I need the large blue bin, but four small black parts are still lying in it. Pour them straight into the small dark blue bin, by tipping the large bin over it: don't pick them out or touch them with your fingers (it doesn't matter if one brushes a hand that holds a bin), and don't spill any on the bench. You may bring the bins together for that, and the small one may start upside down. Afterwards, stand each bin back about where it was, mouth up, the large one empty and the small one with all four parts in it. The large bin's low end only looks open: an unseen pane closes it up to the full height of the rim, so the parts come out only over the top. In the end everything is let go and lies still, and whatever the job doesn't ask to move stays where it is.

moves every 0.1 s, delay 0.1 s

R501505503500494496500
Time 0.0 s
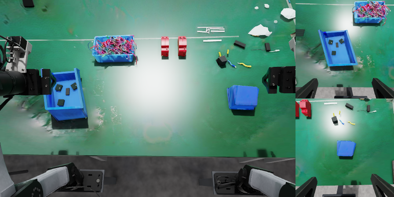C568 R593642321498588547600503499092 L419639325505588547600495499092

R501510506499488493500
R502517509498481489500
R503520512499477486500
R503524514499474484500
R502525515498473483500
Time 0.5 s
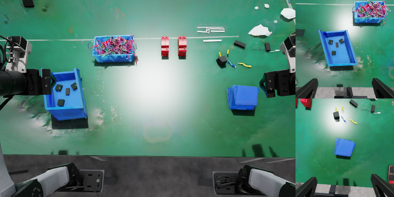C568 R593648322497590544599496515092 L419639325505588547600495499092

R502525516499472483500
R503525516499472483500
R503525515498473483500
R503525515498473484500
R503525515498473484500
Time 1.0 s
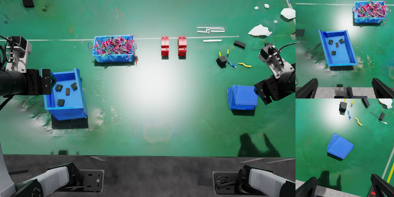C568 R594659325500592538587481545092 L419639325505588547600495499092

R503526514498473484500
R503526514498472484500
R503526514498472484500
R503526514498472484500
R502526513498472484500
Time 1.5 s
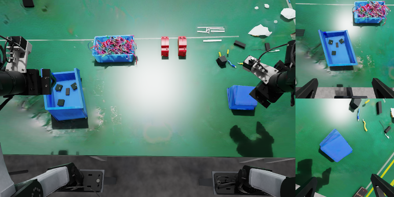C568 R596671328504594534562471573092 L419639325505588547600495499092

R502526512498472484500
R502526512497473484500
R503526511497473484500
R503526511497473484500
R502526509497474485500
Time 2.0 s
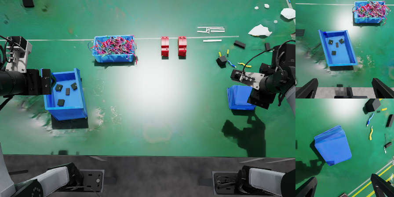C568 R596681331509594532534467588092 L419639325505588547600495499092

R501525509497477487500
R500518508498483490500
R500515505499488493500
R500513502499492495500
R500514500499494497500
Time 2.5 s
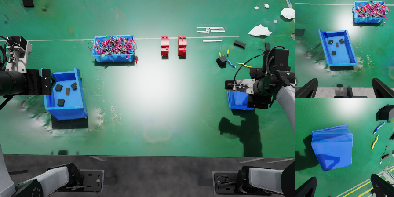C568 R597689333513594531511467594092 L419639325505588547600495499092

R500513500498496498500
R499512500498497498500
R499512499498497498500
R499513498498497498500
R499512498498497498500
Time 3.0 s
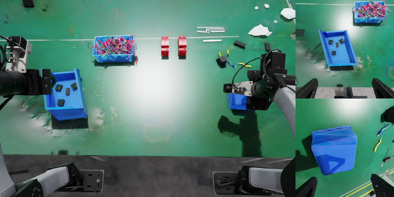C568 R597692333513594531508468594092 L419639325505588547600495499092

R499508499498497498500
R499506499498498498500
R499504499498498499500
R499504499498498499500
R499504499498498499500
R499504499
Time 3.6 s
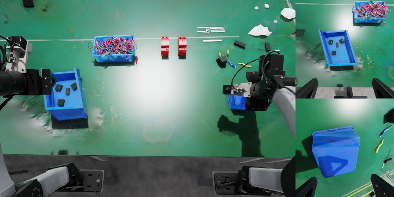C568 R597694333514594531507468595092 L419639325505588547600495499092

R499503499
R499502499
hold
hold
hold
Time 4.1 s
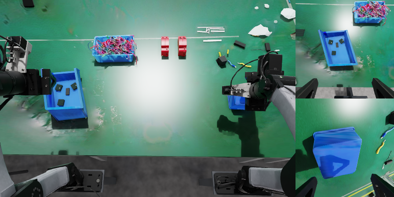C568 R597695333514595530505469595092 L419639325505588547600495499092

hold
R500507500501500500500
R501512500502499500500
R501517500
R501516502501500500500
R502512506
R502510509
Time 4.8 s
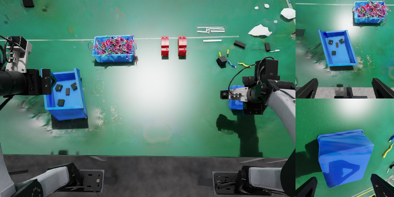C568 R597701331514595528504471596092 L419639325505588547600495499092

R502505510501501500500
R502502512500501500500
R502500511497501500500
R502496513496501500500
R501492512495500500500
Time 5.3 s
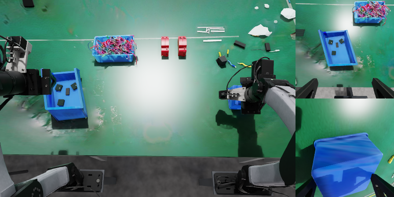C568 R597706333514596525504474596092 L419639325505588547600495499092

R501493507493500501500
R500496502491501501500
R500498500489501501500
R500499499489501501500
R499499499490501501500
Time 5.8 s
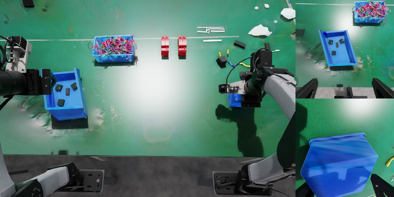C568 R597706337514597518504481598092 L419639325505588547600495499092

R499502499490501501500
R499504500490501501500
R500508499491501500500
R500510497492501500500
R500505495494501500472
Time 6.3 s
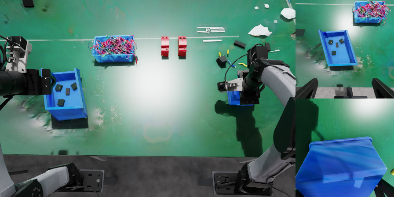C568 R597709339513599509504490599092 L419639325505588547600495499092

R500500496496501501472
R500497497497501501477
R500497497497502501477
R500497497497502501477
R500482497497502501490
R500469497
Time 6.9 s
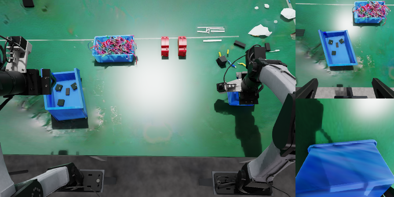C568 R597711339513599507503493600088 L419639325505588547600495499092

R500471497
R500480494
R499488490
R499490492
R500489495
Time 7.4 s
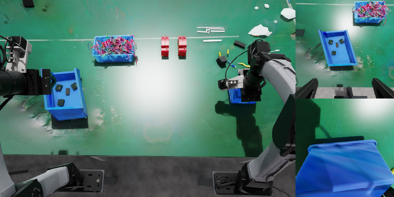C568 R597706339513599504503496600088 L419639325505588547600495499092

R500489497
R500490499
R501493501
R501497502
R501500502
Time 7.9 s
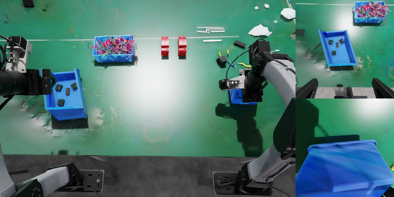C568 R597703338513599504505495600088 L419639325505588547600495499092

hold
hold
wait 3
R486494502503501505490 L506500503501500497460
R473486503505503511490 L511499506501500493460
R473486503505503511490 L511499506501500493460
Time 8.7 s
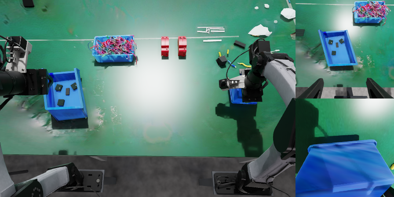C568 R596702338512599505507494600088 L419639325505588547600495500053

R464481504507503514490 L515498508502501490479
R459479503507504517490 L519497510502502489489
R455478502506504519490 L521496511503502488500
R451478503507504521490 L524495513503502487500
R449478505508504522490 L526493514504502485500
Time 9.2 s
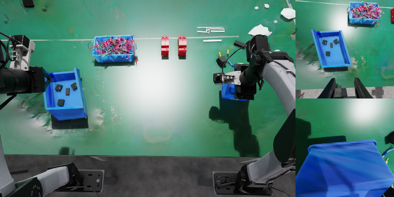C568 R585696340498599514512487598088 L422639327512587547599486499033

R454482506507503520490 L525493513504502485500
R452483509508503521490 L526492514504502485500
R450485512509503522490 L527492515503502484500
R454486512509502521490 L525493514503502486500
R452484514510502522490 L526492514503502485500
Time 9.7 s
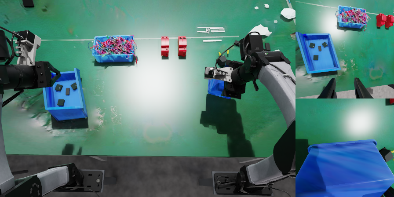C568 R568689341478595521520483597088 L430639331526584548596471498033

R451485514510502524490 L527490514503503484500
R455487512509502522490 L525491512503503485500
R453485512509501523490 L525491513502503485500
R450482514510501524490 L527490514503503484500
R454482514509501522490 L525490512503503485500
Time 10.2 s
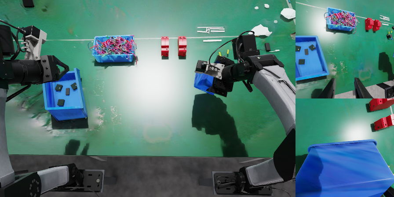C568 R555685344461588528527481595088 L436638335537579549591460496033

R452480514510500524490 L526490513502503485500
R451477515510500525490 L527490513502503484500
R456478513510500523490 L525492512501503485500
R453474514510499525490 L525491512501504485500
R451472514511499526490 L526491512501504484500
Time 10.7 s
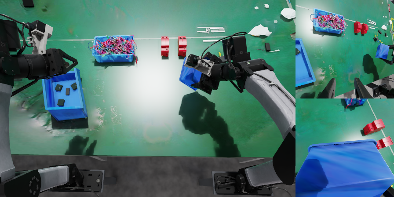C568 R541681347445576535534482592088 L443636339548572549585447495033

R456473513510498524490 L525491511501504485500
R454470512510497525490 L526490511501504484500
R453467513511497526490 L527489512501505483500
R459472511510497523490 L524491510500505485500
R457472509510496524490 L525491512500505484500
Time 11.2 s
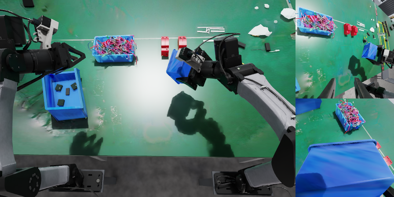C568 R525673350429557540540486591088 L450634343560564548575434492033

R456471509509496526490 L527490512500506483500
R453470509509495527490 L531488513500507481500
R452471508509495528490 L532487513500507480500
R454473508508494528490 L531486513499507480500
R456473506508494527490 L530485512499508480500
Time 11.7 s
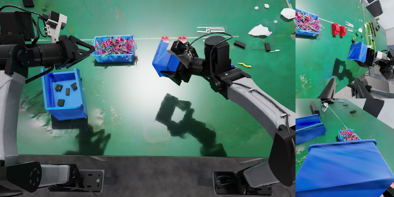C568 R511665353417537542542491590088 L458633347571554545564423491033

R459470504508494527490 L530485512499508480500
R461468501509494527490 L529485511499509480500
R463468500510494527490 L528488511499509481500
R466470499509495527490 L525489511499509482500
R476476498509495521490 L520491507499507486500
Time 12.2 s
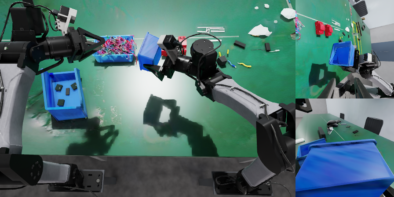C568 R497657355409512540541500591088 L466630352583540539547412490033

R480476497509496520490 L519492505500507488500
R482475498510497519490 L518493504500506490500
R481477498509497518490 L519495504500506491500
R485481498509498515490 L515497503500506493500
R488480498509499513490 L514499502500505495500
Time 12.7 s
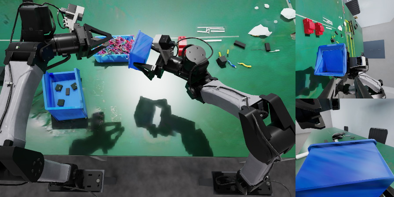C568 R488654354407496537536506593088 L471630355588532535538408490033

R491480499510500511490 L513499501500504496500
R491482500509500510490 L514501500500504497500
R491487500508499510490 L514502500500504498500
R491490500508499509490 L513503501500503498500
R491491500507500509490 L512504502500503498500
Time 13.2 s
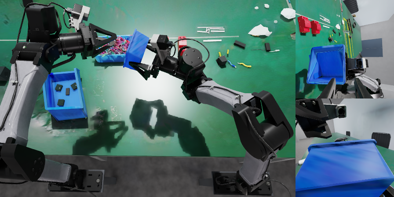C568 R485652354407489535534508594088 L475630355589530533535407490033

R493490499508500508490 L509503503
R495488499508501507490 L506501503
R498488500508501506490 L504500503
R499489500508501506490 L504500502
R498490500508501506490 L504500502
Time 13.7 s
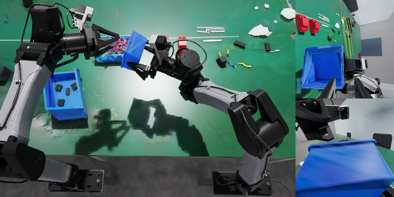C568 R484652354407487534533509594088 L476631355590530532535407490033

R498490500508501505490 L504500502
R499491499507501505490 L504500501
R500490498506501504490 L503499500
R501489498506500504490 L502498499
R501491499505500503490 L501498499
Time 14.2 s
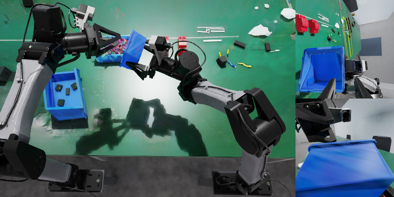C568 R483651354408483534534506594087 L477632356590529532534407489033

R501495499503500502490 L501499498
L501499498
hold
hold
R500502500
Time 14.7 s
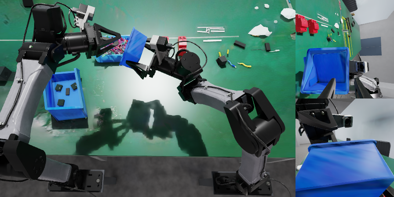C568 R483649354408479534534503594087 L478631356590529531534407489033

R500502500
R500503501
R500503501
R500502500
R500502500
R500502500
R500502500
R500502500
R500502500 L513502504502498500500
R500502500 L526506509504497500500
R500502500 L533508510504497501500
R500502500 L530506513504496501500
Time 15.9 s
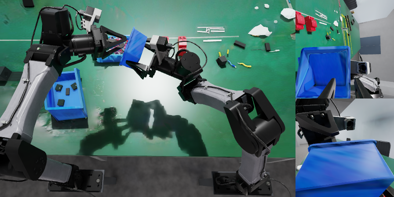C568 R483649354408479534534503594087 L484634355591529529533406489033

R500502500 L520504516503495501500
R500502500 L514508517502495501500
R500502500 L506509515500495501467
R500502500 L502506511500495501467
R500502501 L500504508500496501488
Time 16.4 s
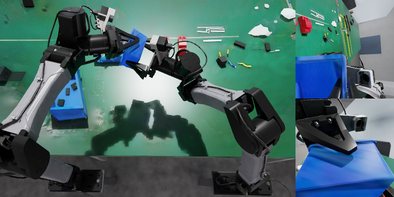C568 R483649354408479533534503594087 L492635357591528530533406487008

R499503500 L501501507501497501500
R499503500 L501501506502497501500
R499503500 L501501506502497501500
R499503500499500499514 L501501506502497501497
R499502500499500499505 L501500505
L501499505
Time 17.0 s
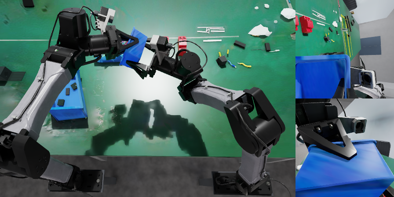C568 R483649354408479534534504594091 L492636358590529532534407488003

L498499504
R499499498 L497499503
R499499497 L497498503
R506500494502498500500 L497498502
R514501491502498501500 L498498502
R521504489502498501500 L498498501
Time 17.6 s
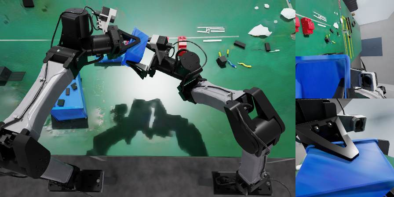C568 R484651354408481535535505594091 L493637358590529532534407488003

R524502488503498501500 L498497501
R524493487505497503500 L498497500
R519481489507498504500 L498498500
R518477490508499505500 L498499499
R517475491508499505500
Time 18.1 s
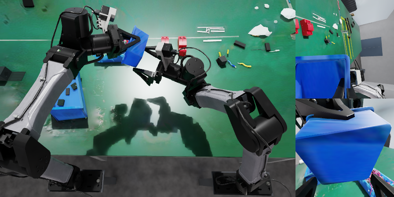C568 R488659352407486535534509594091 L492636359590528533534407486003

R519476493508500505500
R520478495508501504500 L500500498
R519479495507501504500 L500500498
R519479494507501504500 L500500498
R516478494508500504500 L500500498
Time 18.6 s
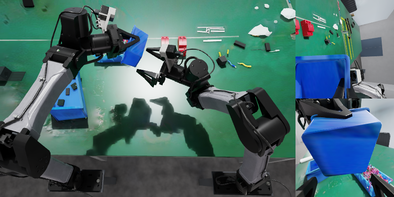C568 R491660351407486535534509594091 L492636359590528533534407486003

R513476494508500504500 L500500498
R511475495508500505500 L500500498
R511476495508500505500
R511476495507500504500
R510477495507500504500 L500498499
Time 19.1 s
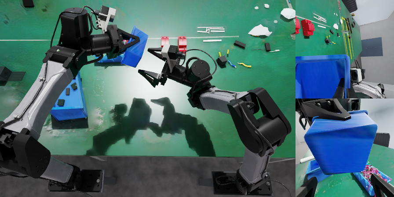C568 R493660351407485535534509594091 L492637359590529533534407487003

R509480496506501504500 L500498499
R505485497505500503500 L501498499
R502495498 L501497499
L501497499
R500502501 L501497499
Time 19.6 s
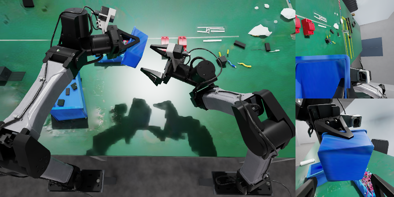C568 R495653350408479533533504594091 L492637359590529533535407488003

R500503501 L501497499
R500503501 L501497499
R500503501 L501498499
R500503501
R500502501
R500502501
R500502501
R500502501
R512509497503498496500 L505511497502499507497
R525516493506496494500 L509523495504497513497
R535521491509495492500 L512532492505496518497
R537516488513495492500 L513537490506496520497
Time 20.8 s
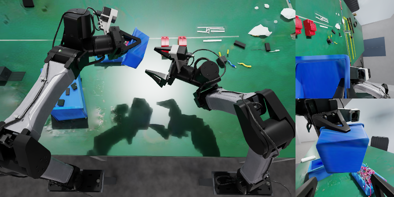C568 R500659350407483533533505594091 L494639358588533534539409485003

R535512485517493492500 L509541489505495522497
R521503485516494494500 L501534493503495518497
R521504486516494494460 L500532492504495517497
R525508486515495493460 L501533491504495518497
R532513486515495492461 L505537487504496520497
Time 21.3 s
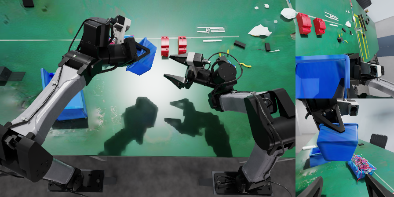C568 R515667347404489527528493596052 L500649354579548538557420480003

R527510491513496494481 L504531489503497517497
R525510490513496494490 L501531490504497517497
R526513488513495494500 L499534491504496518497
R531520487513495493500 L502539487504497520497
R526516491511496494500 L500533488503497517497
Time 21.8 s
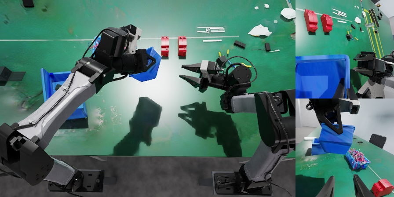C568 R528671345404493526526482595033 L505656350572557540568431477003

R525518492510497494500 L499535489503497518497
R527523491508497494500 L498538490504496520497
R530527491506497495500 L500541488504497522497
R531527494504499495500 L503549485504497525497
R527529494502499496500 L502557485504497528497
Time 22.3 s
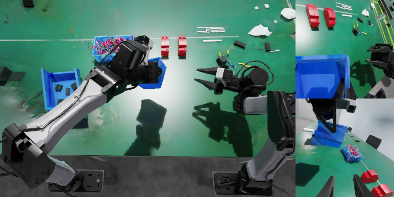C568 R542675344403496526526469592033 L511663344562565543578444471003

R517526494499498497500 L497556490503496525497
R508522495497498499500 L495561489503496527497
R500519496495497500500 L493560489504496528497
R498518497494497500500 L493552491504496525497
R498515498495498500500 L494556489504497526497
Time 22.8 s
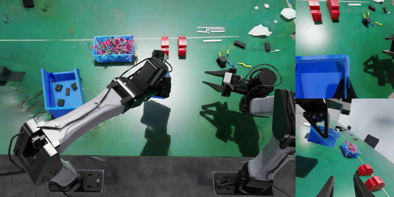C568 R548679343403498526525464590033 L518677337546576547588467467003

R498514499495498500500 L491558489505497527497
R498514499495499501500 L489555491505497525497
R498513499495499501500 L489558490504498524497
R498509499496499500500 L488559492504498524497
L488553495504498521497
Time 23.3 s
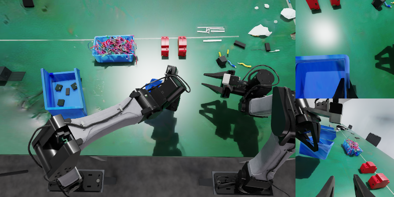C568 R548683343403499526525468591033 L521689332532581549592485465003

R499498499 L488549497504498517497
R500495500 L487543500504498513497
R500494500 L486537502504497510497
R500494500 L485536501503497510497
R500494500 L486529500502498509497
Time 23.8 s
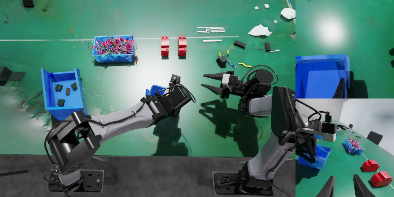C568 R548684343403499525524470592033 L521701331524583550593495464003

R500496500 L487523500502498508497
L487520500502498508530
L486520500502498508530
L486520499502498508521
L485521499502498509500
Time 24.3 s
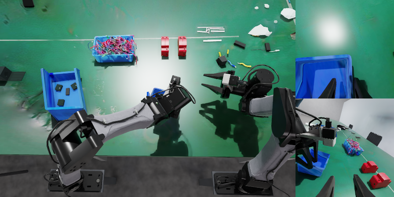C568 R548683343403499525524469592033 L521703331524583550593495464031

L487519498501498508500
L491513499501499506500
L495505500501500503500
L497500500
L498501500
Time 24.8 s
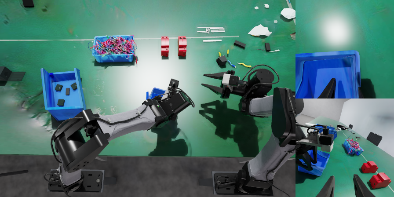C568 R548683343403499525524469592033 L518708331517584552594502465032

L496486499
L495471499
L485461504500499499500
L477451509500498496500
L473444513502498493500
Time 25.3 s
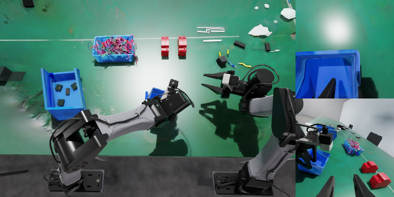C568 R548683343403499525524469592033 L516706330516584551594504465032

L465450516501497493513
L461463513500498495513
L460473510498499496507
L472481505497500497500
L473480505498500496500
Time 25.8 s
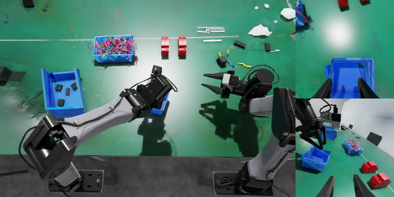C568 R548683343403499525524469592033 L502692338515581556596501472044

L471478506499500495500
L463477508500499495500
L472476508500499494500
L473477507501499494500
L472479506500500494500
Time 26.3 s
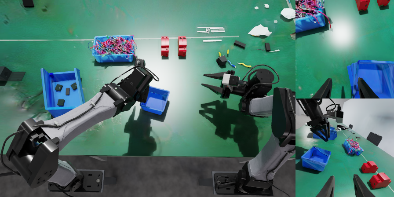C568 R548683343403499525524469592033 L488689343513581557597501477044

L464480507501499495500
L473479506501499495500
L474479505502499494500
L472480504502499494500
L464481505502498494500
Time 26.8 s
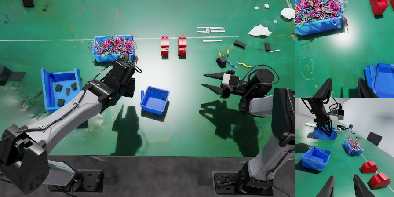C568 R548683343403499525524469592033 L475686346510581558598501482044

L472480505503499495500
L475479504503500495500
L474480504503500495500
L466480504504498494500
L472481503504498495500
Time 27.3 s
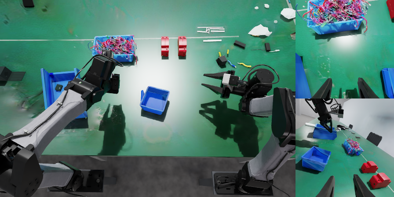C568 R548682343403499525524469592033 L460684349506581559599501489045

L474480502505499495500
L474479503505499495500
L466479503506498495500
L474479503506499495500
L475479502506499495500
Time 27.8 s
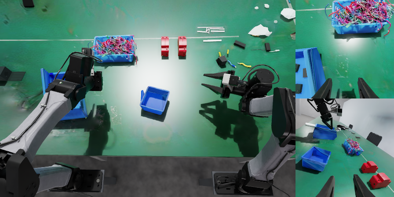C568 R548682343403499525524469592033 L442682350499580560600502499045

L474479503507500495500
L466479503508498495500
L475480502508499495500
L477478503509500496500
L475478504509500496500
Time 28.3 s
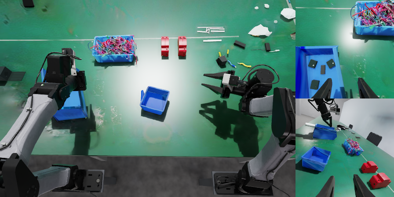C568 R548682343403499525524469592033 L429681350495579561600502506045

L466477503510498496500
L475478503510499496500
L477478502510500497500
L475477502510500497500
L466477501511498497500
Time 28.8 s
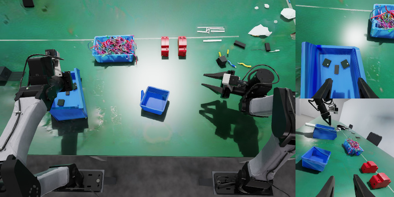C568 R548682343403499525524469592033 L415680349490578562599502513045

L474477502511499498500
L477480502511500498500
L475482502511499498500
L470483501512498498500
L472483502511498499500
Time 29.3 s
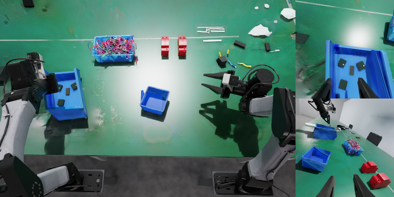C568 R548682343403499525524469592033 L400680346484576562597502522045

L484489504510500499500
L492493506509502498500
L496498505508502498500
L496497506507502497500
L497496507507502498500
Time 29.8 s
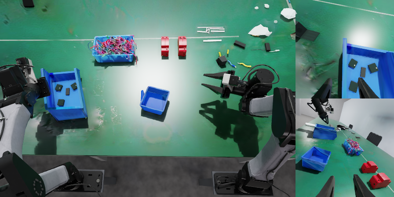C568 R548682343403499525524469592033 L392683344480575563596502528045

L498496508507502498500
L498497507506503498500
L498497507506502497500
L497496507506502497500
L499494507506502497500
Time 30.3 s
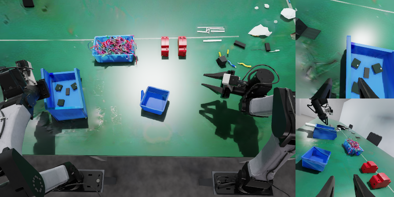C568 R548682343403499525524469592033 L390686343480575563596501529045

L501492507506503498500
L502491508507503498500
L502490508507503498500
L502490508506503498500
L502489508506503498500
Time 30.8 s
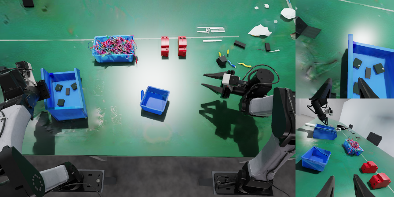C568 R548682343403499525524468592033 L390687343480575563596501529045

L502490507506503498500
L502491506505502499500
L501492504503502499500
L501494502
L500495501
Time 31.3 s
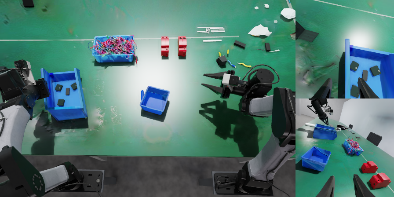C568 R548682343403499525524468592033 L390685345483573566596498527045

L500495501
L499495500
L499495500
L499495500
L499495500
L499497500
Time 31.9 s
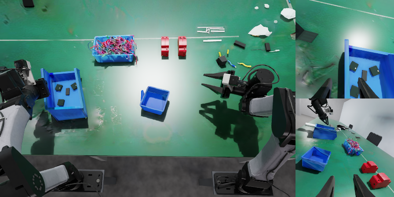C568 R548682343403499525524468592033 L390685345484572567596497526045

hold
hold
L500501498
hold
hold
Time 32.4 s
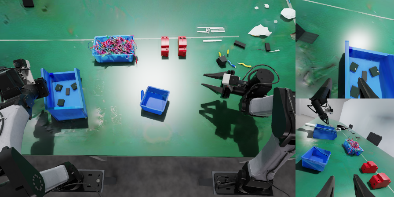C568 R548682343403499525524468592033 L390684345483572567596497527045

hold
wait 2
L499510503502500501500
L499520506503500502500
L500528505
L501536502500500500500
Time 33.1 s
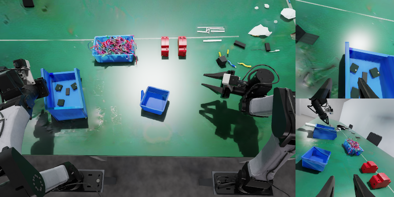C568 R548682343403499525524468592033 L390685346483571569596498526045

L502537501
L502533500498500499500
L502525500498500499460
L502519500499500500460
L502516500499500500476
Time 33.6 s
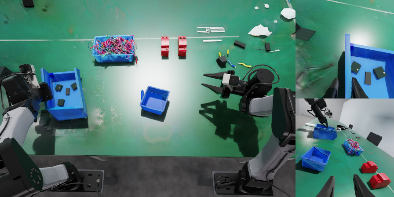C568 R548682343403499525524468592033 L390692346483571568596497526014

L502516500
L502516499
L502516499
L502511497497499499497
L503506495496499498497
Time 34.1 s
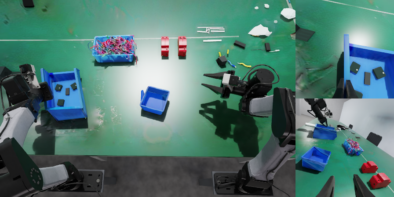C568 R548682343403499525524468592033 L390692346484571569597497526004

L505496499495502500497
L507486503494505502497
L507487504495504502497
L506489504497503501497
L504492504
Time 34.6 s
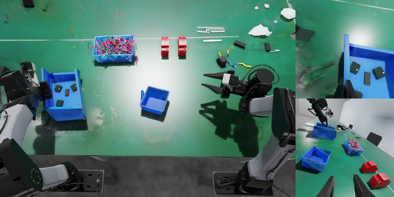C568 R548682343403499525524468592033 L391691346484574565597500524003

L504492504
L503492504
L503493505
L503493505
L502493505
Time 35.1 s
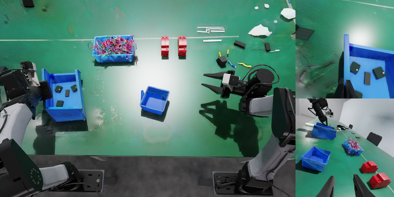C568 R548682343403499525524468592033 L391691345484576564597501523003

L501493505
L499494504503500501497
L499494504503500501497
L499495504
L499495503
L499495503
L499495503
L499495503
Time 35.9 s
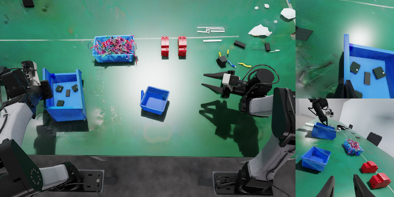C568 R548682343403499525524468592033 L392690346485576564597501522003

L499496503
L499497502
L500498501
hold
hold
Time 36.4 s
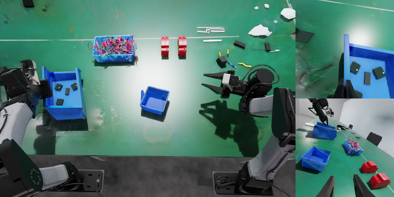C568 R548682343403499525524468592033 L392689347484574565597501522003

hold
hold
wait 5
L509493496495505500497
L518485493490510500497
L527474495488515502497
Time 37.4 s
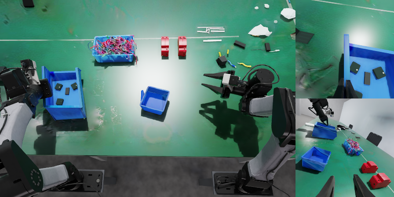C568 R548682343403499525524468592033 L393687347486575564598501520003

L531467496488518504497
L529475493489516504497
L531483489486516505497
L533488486484516507497
L529491487485515507497
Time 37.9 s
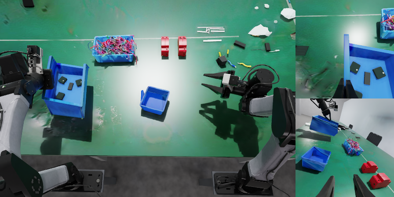C568 R548682343403499525524468592033 L404674350493577563600508502003

L529489488486515509497
L528489488486515511497
L523494488486513510497
L525496490486514511497
L526500489484515513497
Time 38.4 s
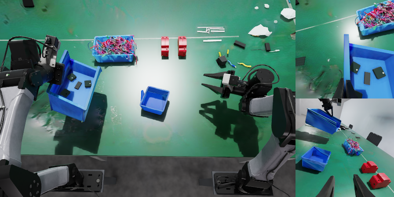C568 R548682343403499525524468592033 L419664351498580560597516481003

L519506490484512512497
L522508490484514514497
L523508490483514516497
L515510490485511515497
L519508491485513516497
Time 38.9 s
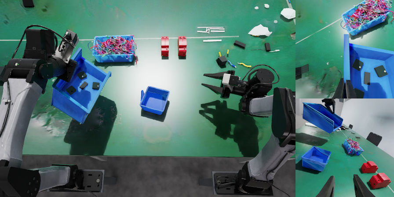C568 R548682343403499525524468592033 L432658351499583555589526462003

L520507490485514518497
L525505492485516522497
L530505493486518524497
L527506492486518526497
L522507492487517528497
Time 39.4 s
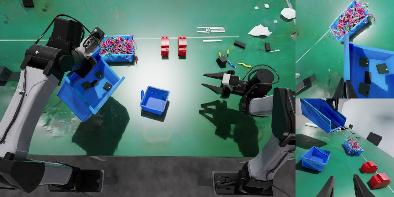C568 R548682343403499525524468592033 L449653352498585552574537444003

L520507492488517529497
L519506493489517530497
L519507494490517531497
L518507495492516533497
L517509496493516534497
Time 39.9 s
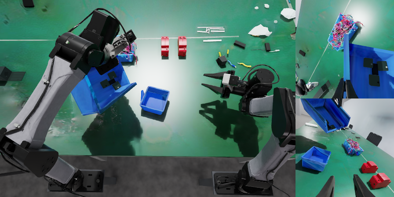C568 R548682343403499525524468592033 L468649352492584554547551428003

L515510497494516535497
L514509498496516535497
L514509499498516536497
L514510500499516536497
L515511502501516537497
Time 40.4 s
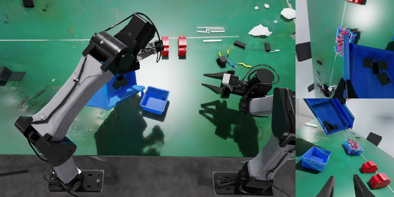C568 R548682343403499525524468592033 L483647352487579560521561424003

L513515504502514535497
L509518506503512532497
L506517509504510528497
L501516510504507525497
L497522508502505525497
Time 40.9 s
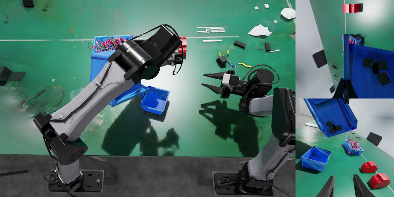C568 R548682343403499525524468592033 L495648352485572568496568427003

L495526505500504524497
L494528504499503524497
L493528503499503523497
L492526503499502523497
L491526503499502523497
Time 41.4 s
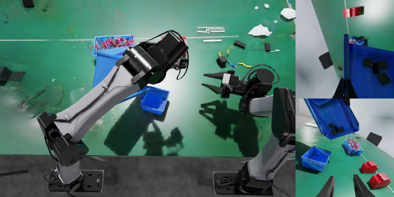C568 R548682343403499525524468592033 L498650352486568571487570430003

L490524502499502522497
L489524503499501522497
L487523502498500521497
L485519503499500520497
L484519503499499520497
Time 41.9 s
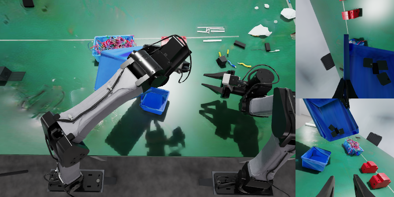C568 R548682343403499525524468592033 L500652352486567572484571431003

L484520503498499520497
L483518502498499520497
L484517502498499519497
L485513500498499515497
L487505499499499511497
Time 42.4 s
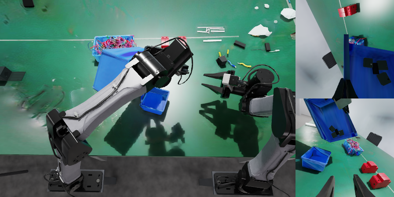C568 R548682343403499525524468592033 L499657353478566572475567430003

L490499499500499506497
L494497499501499503497
L496498499
L498498500
hold
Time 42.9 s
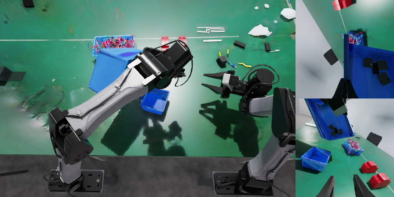C568 R548682343403499525524468592033 L496658353474565572471565430003

L500498500
L500498500
L500497500
L500498500
L500498500
L500498500
L500498499
L501498499
L506497499503501503497
L510496498507503506497
L520496496510505511497
L529498494513508515497
L532499494514509514497
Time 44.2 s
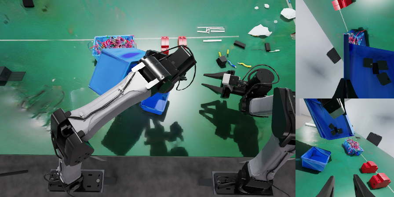C568 R548682343403499525524468592033 L499657351472560575464566434003

L531506496514508514497
L524510497512506513497
L520508498512505512497
L518508498512504511497
L517507496512504511497
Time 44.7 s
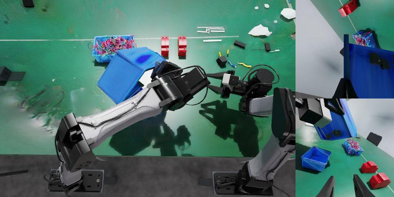C568 R548682343403499525524468592033 L508660347474545586446567449003

L517504495512504510497
L517502494512504510497
L516501494511504510497
L516500495510504511497
L516501496509503512497
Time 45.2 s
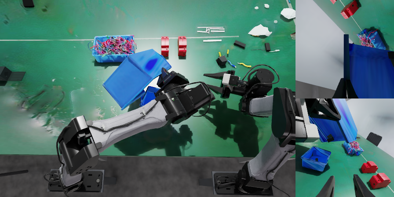C568 R548682343403499525524468592033 L512663344475534591435564458003

L517502496508502512497
L518507496507501513497
L519514496506501515497
L519517497505501516497
L519515497505500516497
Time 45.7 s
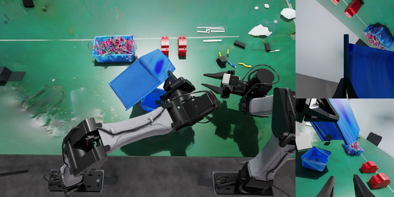C568 R548682343403499525524468592033 L517665342475524594426557465003

L518513498505499515497
L518512498505499515497
L519508499505499513497
L517505499505499511497
L515503499505498509497
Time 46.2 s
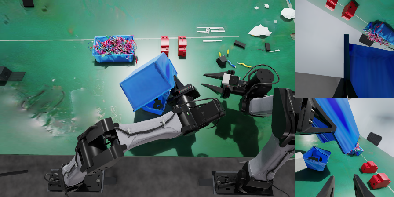C568 R548682343403499525524468592033 L522671341472517595416544467003

L513504499505498508497
L512506499504499508497
L510508499503499508497
L511509499503499507497
L510510499502499506497
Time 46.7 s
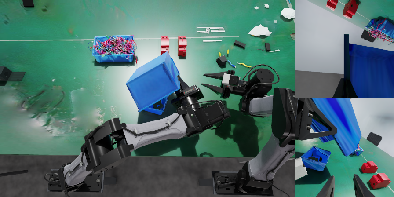C568 R548682343403499525524468592033 L525671341471512595413539468003

L509508499502499505497
L508504499502499503497
L506501499502499503497
L506502499502499503497
L505504499502499503497
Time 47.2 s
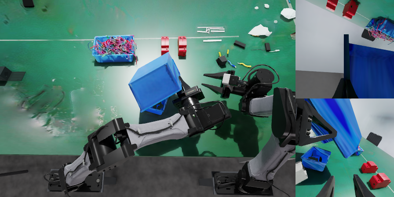C568 R548682343403499525524468592033 L526672341470511595413537468003

L504505499501500503497
L503503499
hold
hold
hold
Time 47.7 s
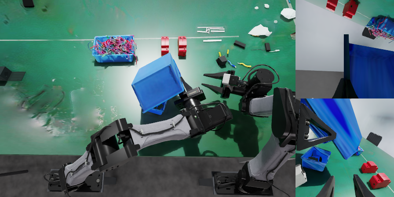C568 R548682343403499525524468592033 L527673340470509595412535468003

hold
hold
L499502500
L499502500
L492497499498499499497
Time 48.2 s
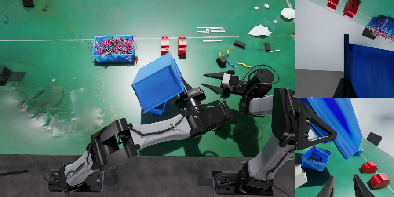C568 R548682343403499525524468592033 L527673341470509595412536469003

L485492499497498498497
L481483499497497495497
L478475500497497492497
L474470500496496488497
L469468501496495484497
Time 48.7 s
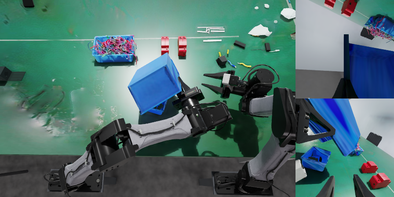C568 R548682343403499525524468592033 L524672339468511594414538466003

L462461502496493480497
L456457502497492477497
L452457501497490475497
L450460500497488474497
R494504504497502500500 L448468498495486475497
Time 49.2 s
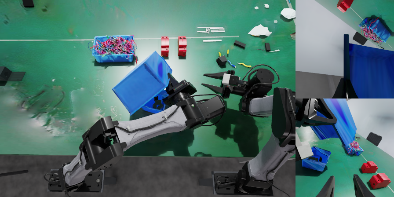C568 R548682343403499525524468592033 L513664341463522590428555458003

R489508508494504499500 L446476497492485476497
R484509509492504498500 L446481496490483477497
R481511509490504497500 L446482495489482476497
R482509510491504496500 L447481494489481476497
R482508510491505495500 L447482492489481476497
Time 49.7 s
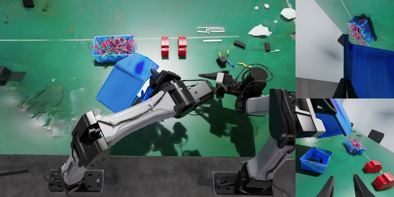C568 R543684343403502526524473593033 L501662343456538581451566443003

R483509509491505494500 L447482491489480476497
R483510508490504493500 L448483491490480476497
R483510508490504492500 L449484490490480476497
R483510507490504492500 L450486488491481476497
R483510505490504491500 L451487486492481475497
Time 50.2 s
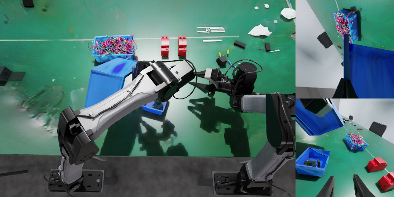C568 R535686346405512529526480594033 L484660345451558565486568428003

R484510504490503490500 L452489485492481475497
R484508504490503489500 L453493485492482475497
R485508504490503489500 L456496485493482475497
R485508502490503488500 L458498486494482474497
R485509500490502488500 L463496488497482472497
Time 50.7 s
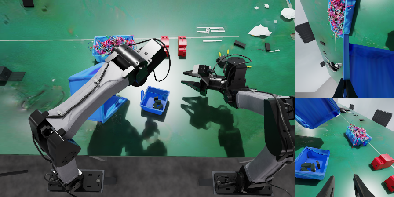C568 R529688348407523529527486595033 L468658346453572552515564425003

R485508499490502487500 L466496489499481471497
R486507499490502486500 L468496490500482470497
R486507498490502486500 L470497491502482470497
R487506497490501485500 L471497492503482469497
R488506496490501485500 L473496493505482469497
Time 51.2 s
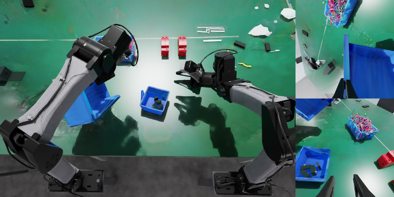C568 R523690348412539528527492596033 L451658345461582541547556432003

R488506495490501484500 L476496494507483469497
R489506493489501484500 L477496495508483469497
R489507492488501483500 L479496497510483468497
R490508491488501483500 L479495500512483468497
R491511491488501482500 L480496502514483469497
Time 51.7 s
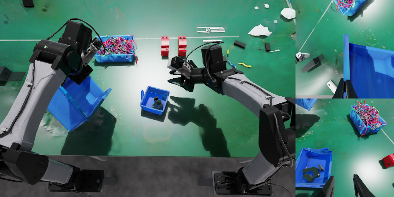C568 R517689348420555524526496596033 L434659345471588537573545449003

R492515489487501481500 L481496504516484469497
R493519488485501480500 L482496506519484469497
R494522487484501479500 L482495508521484470497
R496523486483501479500 L482494510523484471497
R497522485484501479500 L482492513525484472497
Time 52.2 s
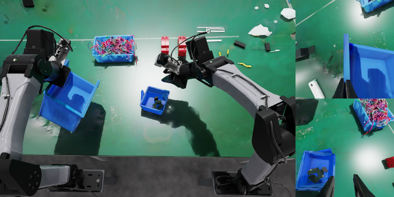C568 R511686347432571519525498597033 L418664344480589540591532475003

R498521484484502478500 L481492516527484473497
R499521484484502478500 L480493518528485476497
R500521483484503479500 L480494521530486478497
R504521484486503482500 L489489522528490481497
R506521484486503483500 L491491523528491484497
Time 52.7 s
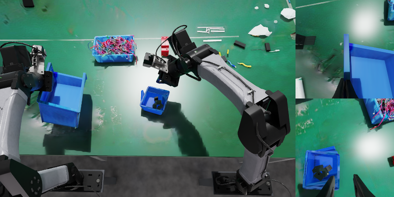C568 R507687346447584512525502597033 L402672343482586548598519503003

R506521485486503482500 L491493524529492485497
R504519488487503484500 L491493522528493487497
R502519488489503485500 L490496520525493488497
R502520489490503486500 L493493521525495489497
R501519491491502487500 L496493522524496489497
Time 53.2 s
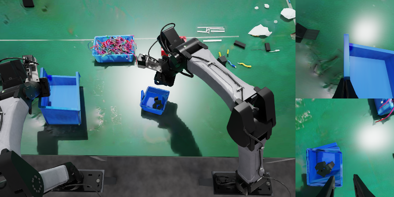C568 R506688345459591507527505596033 L393683343479581555597513519003

R501518492492502488500 L499493521521498489497
R503520491492502490500 L502492520519499490497
R505520490492502491500 L505492520517501490497
R505521490492502492500 L507494518516501490497
R504520492492502493500 L508493517515502489497
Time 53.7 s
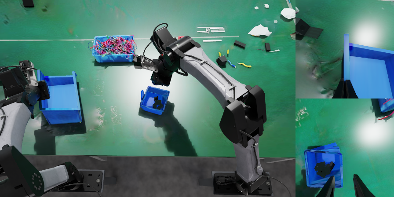C568 R505690345465594506528504596033 L389687343476577559596510526003

R503519492493501493500 L508495515513502489497
R503519491493501493500 L508496513512502490497
R503519491493501493500 L508498512511501490497
R502519491493501493500 L508500511510501490497
R503517491494501494500 L509499510509502490497
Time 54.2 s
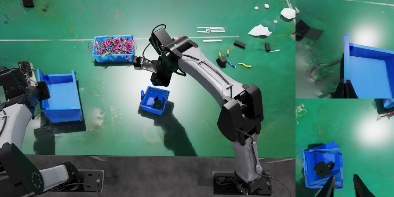C568 R505692345468595504528505596033 L388688344476575561596508527003

R503516491494501494500 L509499509509502490497
R504515491494501495500 L510498508508502491497
R504515491494501495500 L510498508508502491497
R504515491494501495500 L510497508508503491497
R503514492494501495500 L510497508508503491497
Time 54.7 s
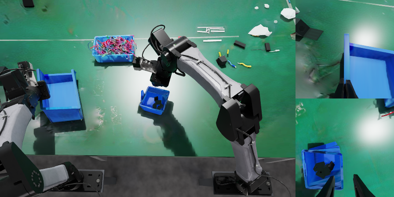C568 R505693344469595503528506596033 L388689344476575562596507528003

R502510494496501496500 L510496508507503492497
R502504497498501498500 L510495509506504493497
R501498499 L510494509506504494497
R500497501 L508493508506503496497
R500497501 L505492507505502497497
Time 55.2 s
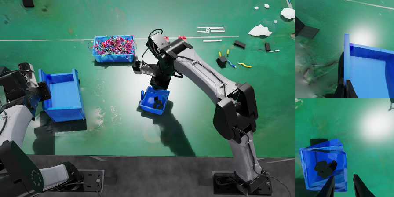C568 R506696342473596499529509595033 L389690344481574564596501528003

R500497501 L503492505504502499497
R500497501 L501493504
R500497501 L499494502
R500497501 L498495501
R500497501 L498495501
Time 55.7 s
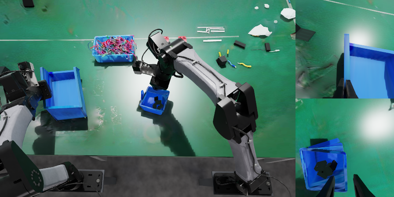C568 R506696342473596499529509595033 L391689346484573567596497526003

R500497501 L499496501
R500497501 L499496501
R500497501 L499496501
R500497501 L499496501
R500497501 L499496501
R500497501 L499496501
R500497501 L499496501
R500498501 L499496501
R500497501 L499496501
R500498500 L499497501
R500498500 L499497501
R499498500 L499498501
R499498500 L499498501
R500498500
R500498501
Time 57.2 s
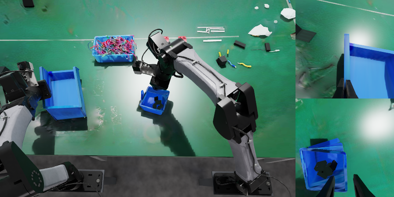C568 R506696342473596499529509595033 L391689346484572567597498526003

R500498500
hold
hold
hold
hold
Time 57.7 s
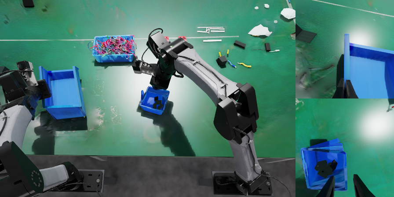C568 R506696342473596500529509595033 L390688346483572567597498526003

hold
R500502500
R504512498500499501500 L500504500
R506519497501497501500 L500506501
R506524497502497502500 L500508501501500500497
R503520502503497503500 L500510501
R501514505504498503500 L500512500
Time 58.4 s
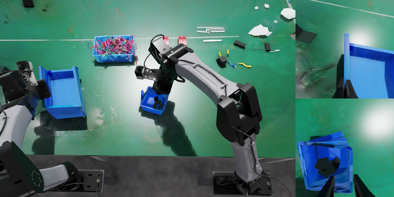C568 R508701338475597497528511595033 L390688347483571568597498526003

R500510506503498503500 L501516498
R499508504503498503500 L502519496497500498497
R500508503502498502500 L503521494496500498497
R501509502 L503523493496500498497
R501509502 L504524493496500498497
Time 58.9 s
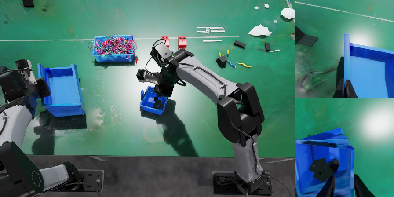C568 R509705338474597497527510596033 L389686348482569570597499526003

R502509502501499501500 L504524493495500498497
R501506502 L503523493495500498497
R500503504 L503522494496500498497
R500503504 L503522494496500498497
R500503503 L503522494496500498497
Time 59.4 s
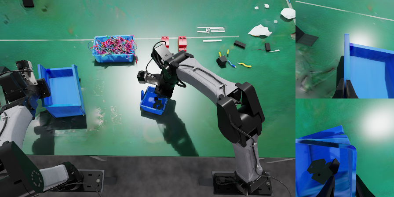C568 R510707338474597497527510596033 L390687347482569570596499526003

R500503503 L503522494496500497497
R500503503 L503520494496500497497
R501503503 L502514497497500498497
R500502502 L501505499
L501502500
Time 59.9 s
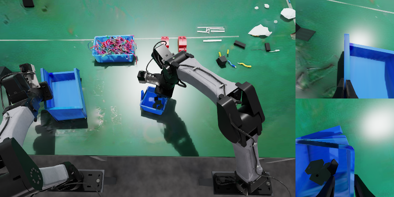C568 R510707338474597498527509596033 L390692346483572567596498526003

L501502500
L501502500
L501502500
hold
hold
hold
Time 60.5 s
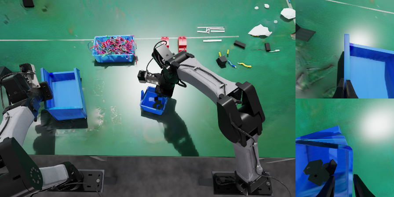C568 R510707339474596499527509596033 L390692346483572568596498526003

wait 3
R500501499499500500467 L500502499499500499540
R500501499499500500467 L500501499499500500540
R500500499499500500488 L501502498499500499528
L502504497
L501504496
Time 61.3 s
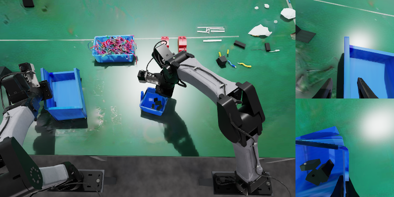C568 R510707339473596499527509596004 L390691347483570569596498526043

L502504496
L501504496
L501504496
R500498499 L503497494496500499500
R500495498 L504490491494500498500
R501491498 L503475492495500498540
R501487498499500500496 L501459496498500500540
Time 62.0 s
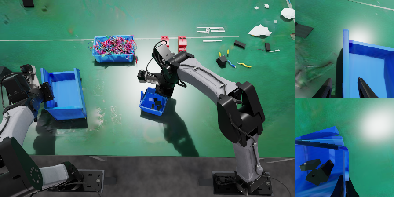C568 R509707339473596499527509596004 L391693345485575565596496527054

R501487498 L500457500501500501528
R500484500 L499461500502500502508
R499484501 L499469500
R499484502 L499471501502500502500
R500486501 L498469502504500503500
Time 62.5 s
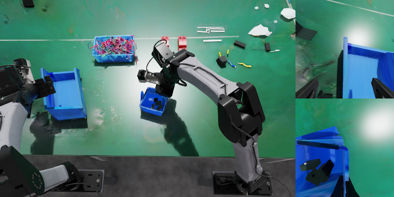C568 R510706338473596497526510596004 L391684345485576564596496527090

R500487501 L498471502504500503500
R500488501 L498471503504500503500
R500487502 L498470504505500503500
R499487502 L497470504505500503500
R500488501 L497471503505500503500
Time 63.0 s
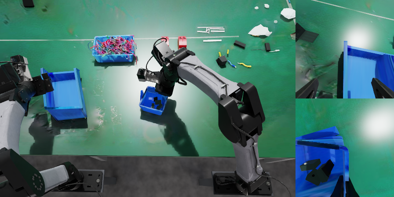C568 R509704339473596497526510596004 L391680345485575564596496527090

R500490501 L498471503505500503500
R500490501 L498474502505500503500
R500490501 L498477502504500503500
R500491502 L498478502504500503500
R500492501 L498478502504500503500
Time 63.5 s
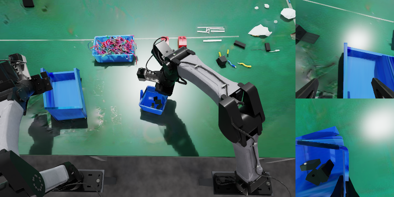C568 R509703339473596497526510596004 L391678346485575564596496527090

R500492501 L498478502505500503500
R500495501 L498481502504500503500
R500496500 L499488501503500502500
R500497501 L499496501
R500498501
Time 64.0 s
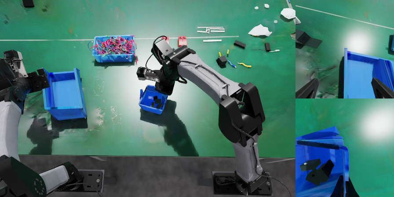C568 R509702339473596497526510596004 L390672346483572568596497527090

R500498501 L500502499
R500498501 L499502499
R500498501
R500498501 L499502500
R500498501
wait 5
R513495500501498500496
R527490500501497500497
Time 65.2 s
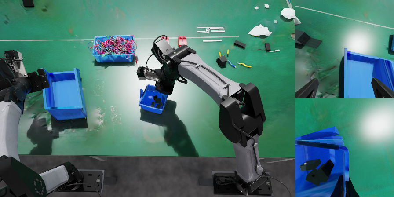C568 R509701339473596498526510596004 L390672346483572568596497526090

R540489499500495500496
R548495496499493499496
R545503493497491498497
R544509490496491497497
R543510490495491498497
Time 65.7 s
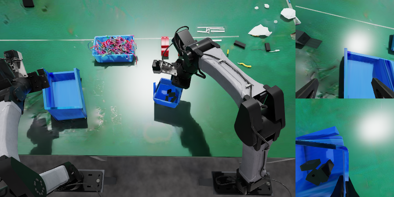C568 R525694343471596502523505597004 L390672346483572568596497526090

R544509489495491498497
R545508491496491498497
R545508490496491498497
R544509488495491499497
R544511488495491499497
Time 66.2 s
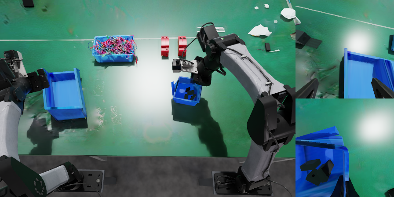C568 R543693345472596500517504598004 L390672346483572568596497526090

R544512487494491499497
R543512487494491499497
R542512486494491499497
R542513486494491500497
R541514486493491500497
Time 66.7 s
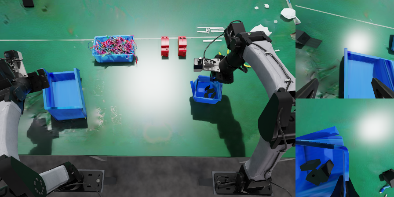C568 R562693346473596500511503599004 L390672346483572568596497526090

R541515486493492500497
R540517487493492500496
R540518490493492500497
R540522492492492500497
R540526494492493500497
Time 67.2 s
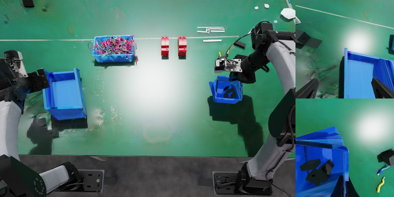C568 R581692346473596501506501600004 L390672346483572568596497526090

R540530493491494500497
R540535491490496500497
R539537492490497500497
R528534491490497499497
R519536490490498499497
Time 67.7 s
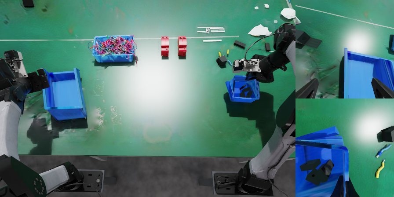C568 R598697348473596501505500600004 L390672346483572568596497526090

R514536491491498499497
R509537491491498500497
R507538491491498500497
R505534491491499499497
R502531491492499499497
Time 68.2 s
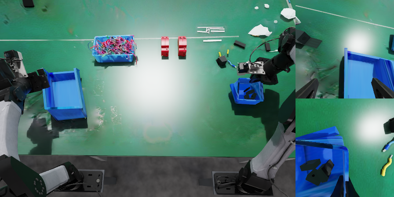C568 R603701348473596499504502600004 L390672346483572568596497526090

R501529490492499499530
R501529490491499499530
R500529489491499500520
R500529489491499500500
R500526489492499500500
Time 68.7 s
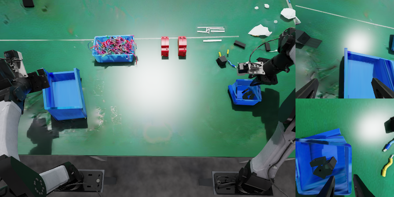C568 R603703348473596498504503600033 L390672346483572568596497526090

R501517492494499499500
R501507497
hold
R500491497
R499481495498500500500
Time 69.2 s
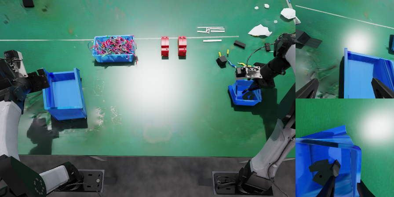C568 R603708345473596492503509600033 L390672346483572568596497526090

R498467495499500499540
R498453495500500498540
R499442497503500498539
R498433499506500497520
R496442497506500498510
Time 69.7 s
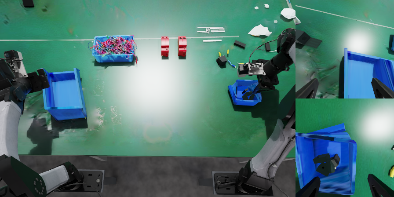C568 R605702346476597493503508600086 L390672346483572568596497526090

R495456494504500499500
R493471491
R493478492
R494479494
R494479495
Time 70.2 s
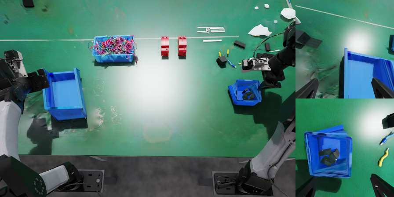C568 R605694346477597495503506600091 L390672346483572568596497526090

R495480497
R496483499
R498490499
R499498499
R499503500
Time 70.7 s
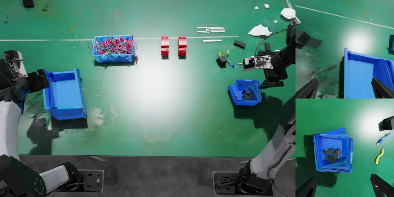C568 R604688345478597497502503600091 L390672346483572568596497526090

R499503501
R500503501
R500503501
R500503501
R500503501
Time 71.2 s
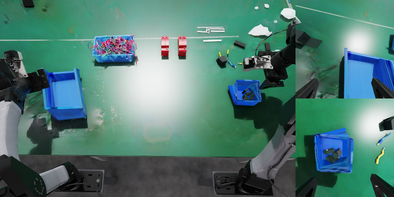C568 R604688345478597497502504600091 L390672346483572568596497526090

R500503501
R500503501
R500503501
R500503501
R500503501
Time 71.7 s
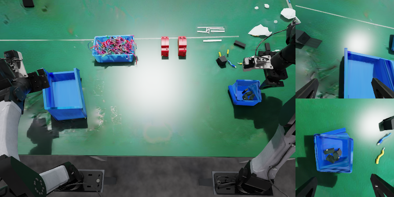C568 R604688345478597497502504600091 L390672346483572568596497526090

R500503501
R500503501
R500503501
R500503501
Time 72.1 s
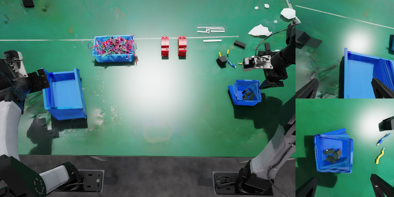C568 R604688345477597497502504600091 L390672346483572568596497526090

R500503501
R500503501
R500503501
R500502501
done
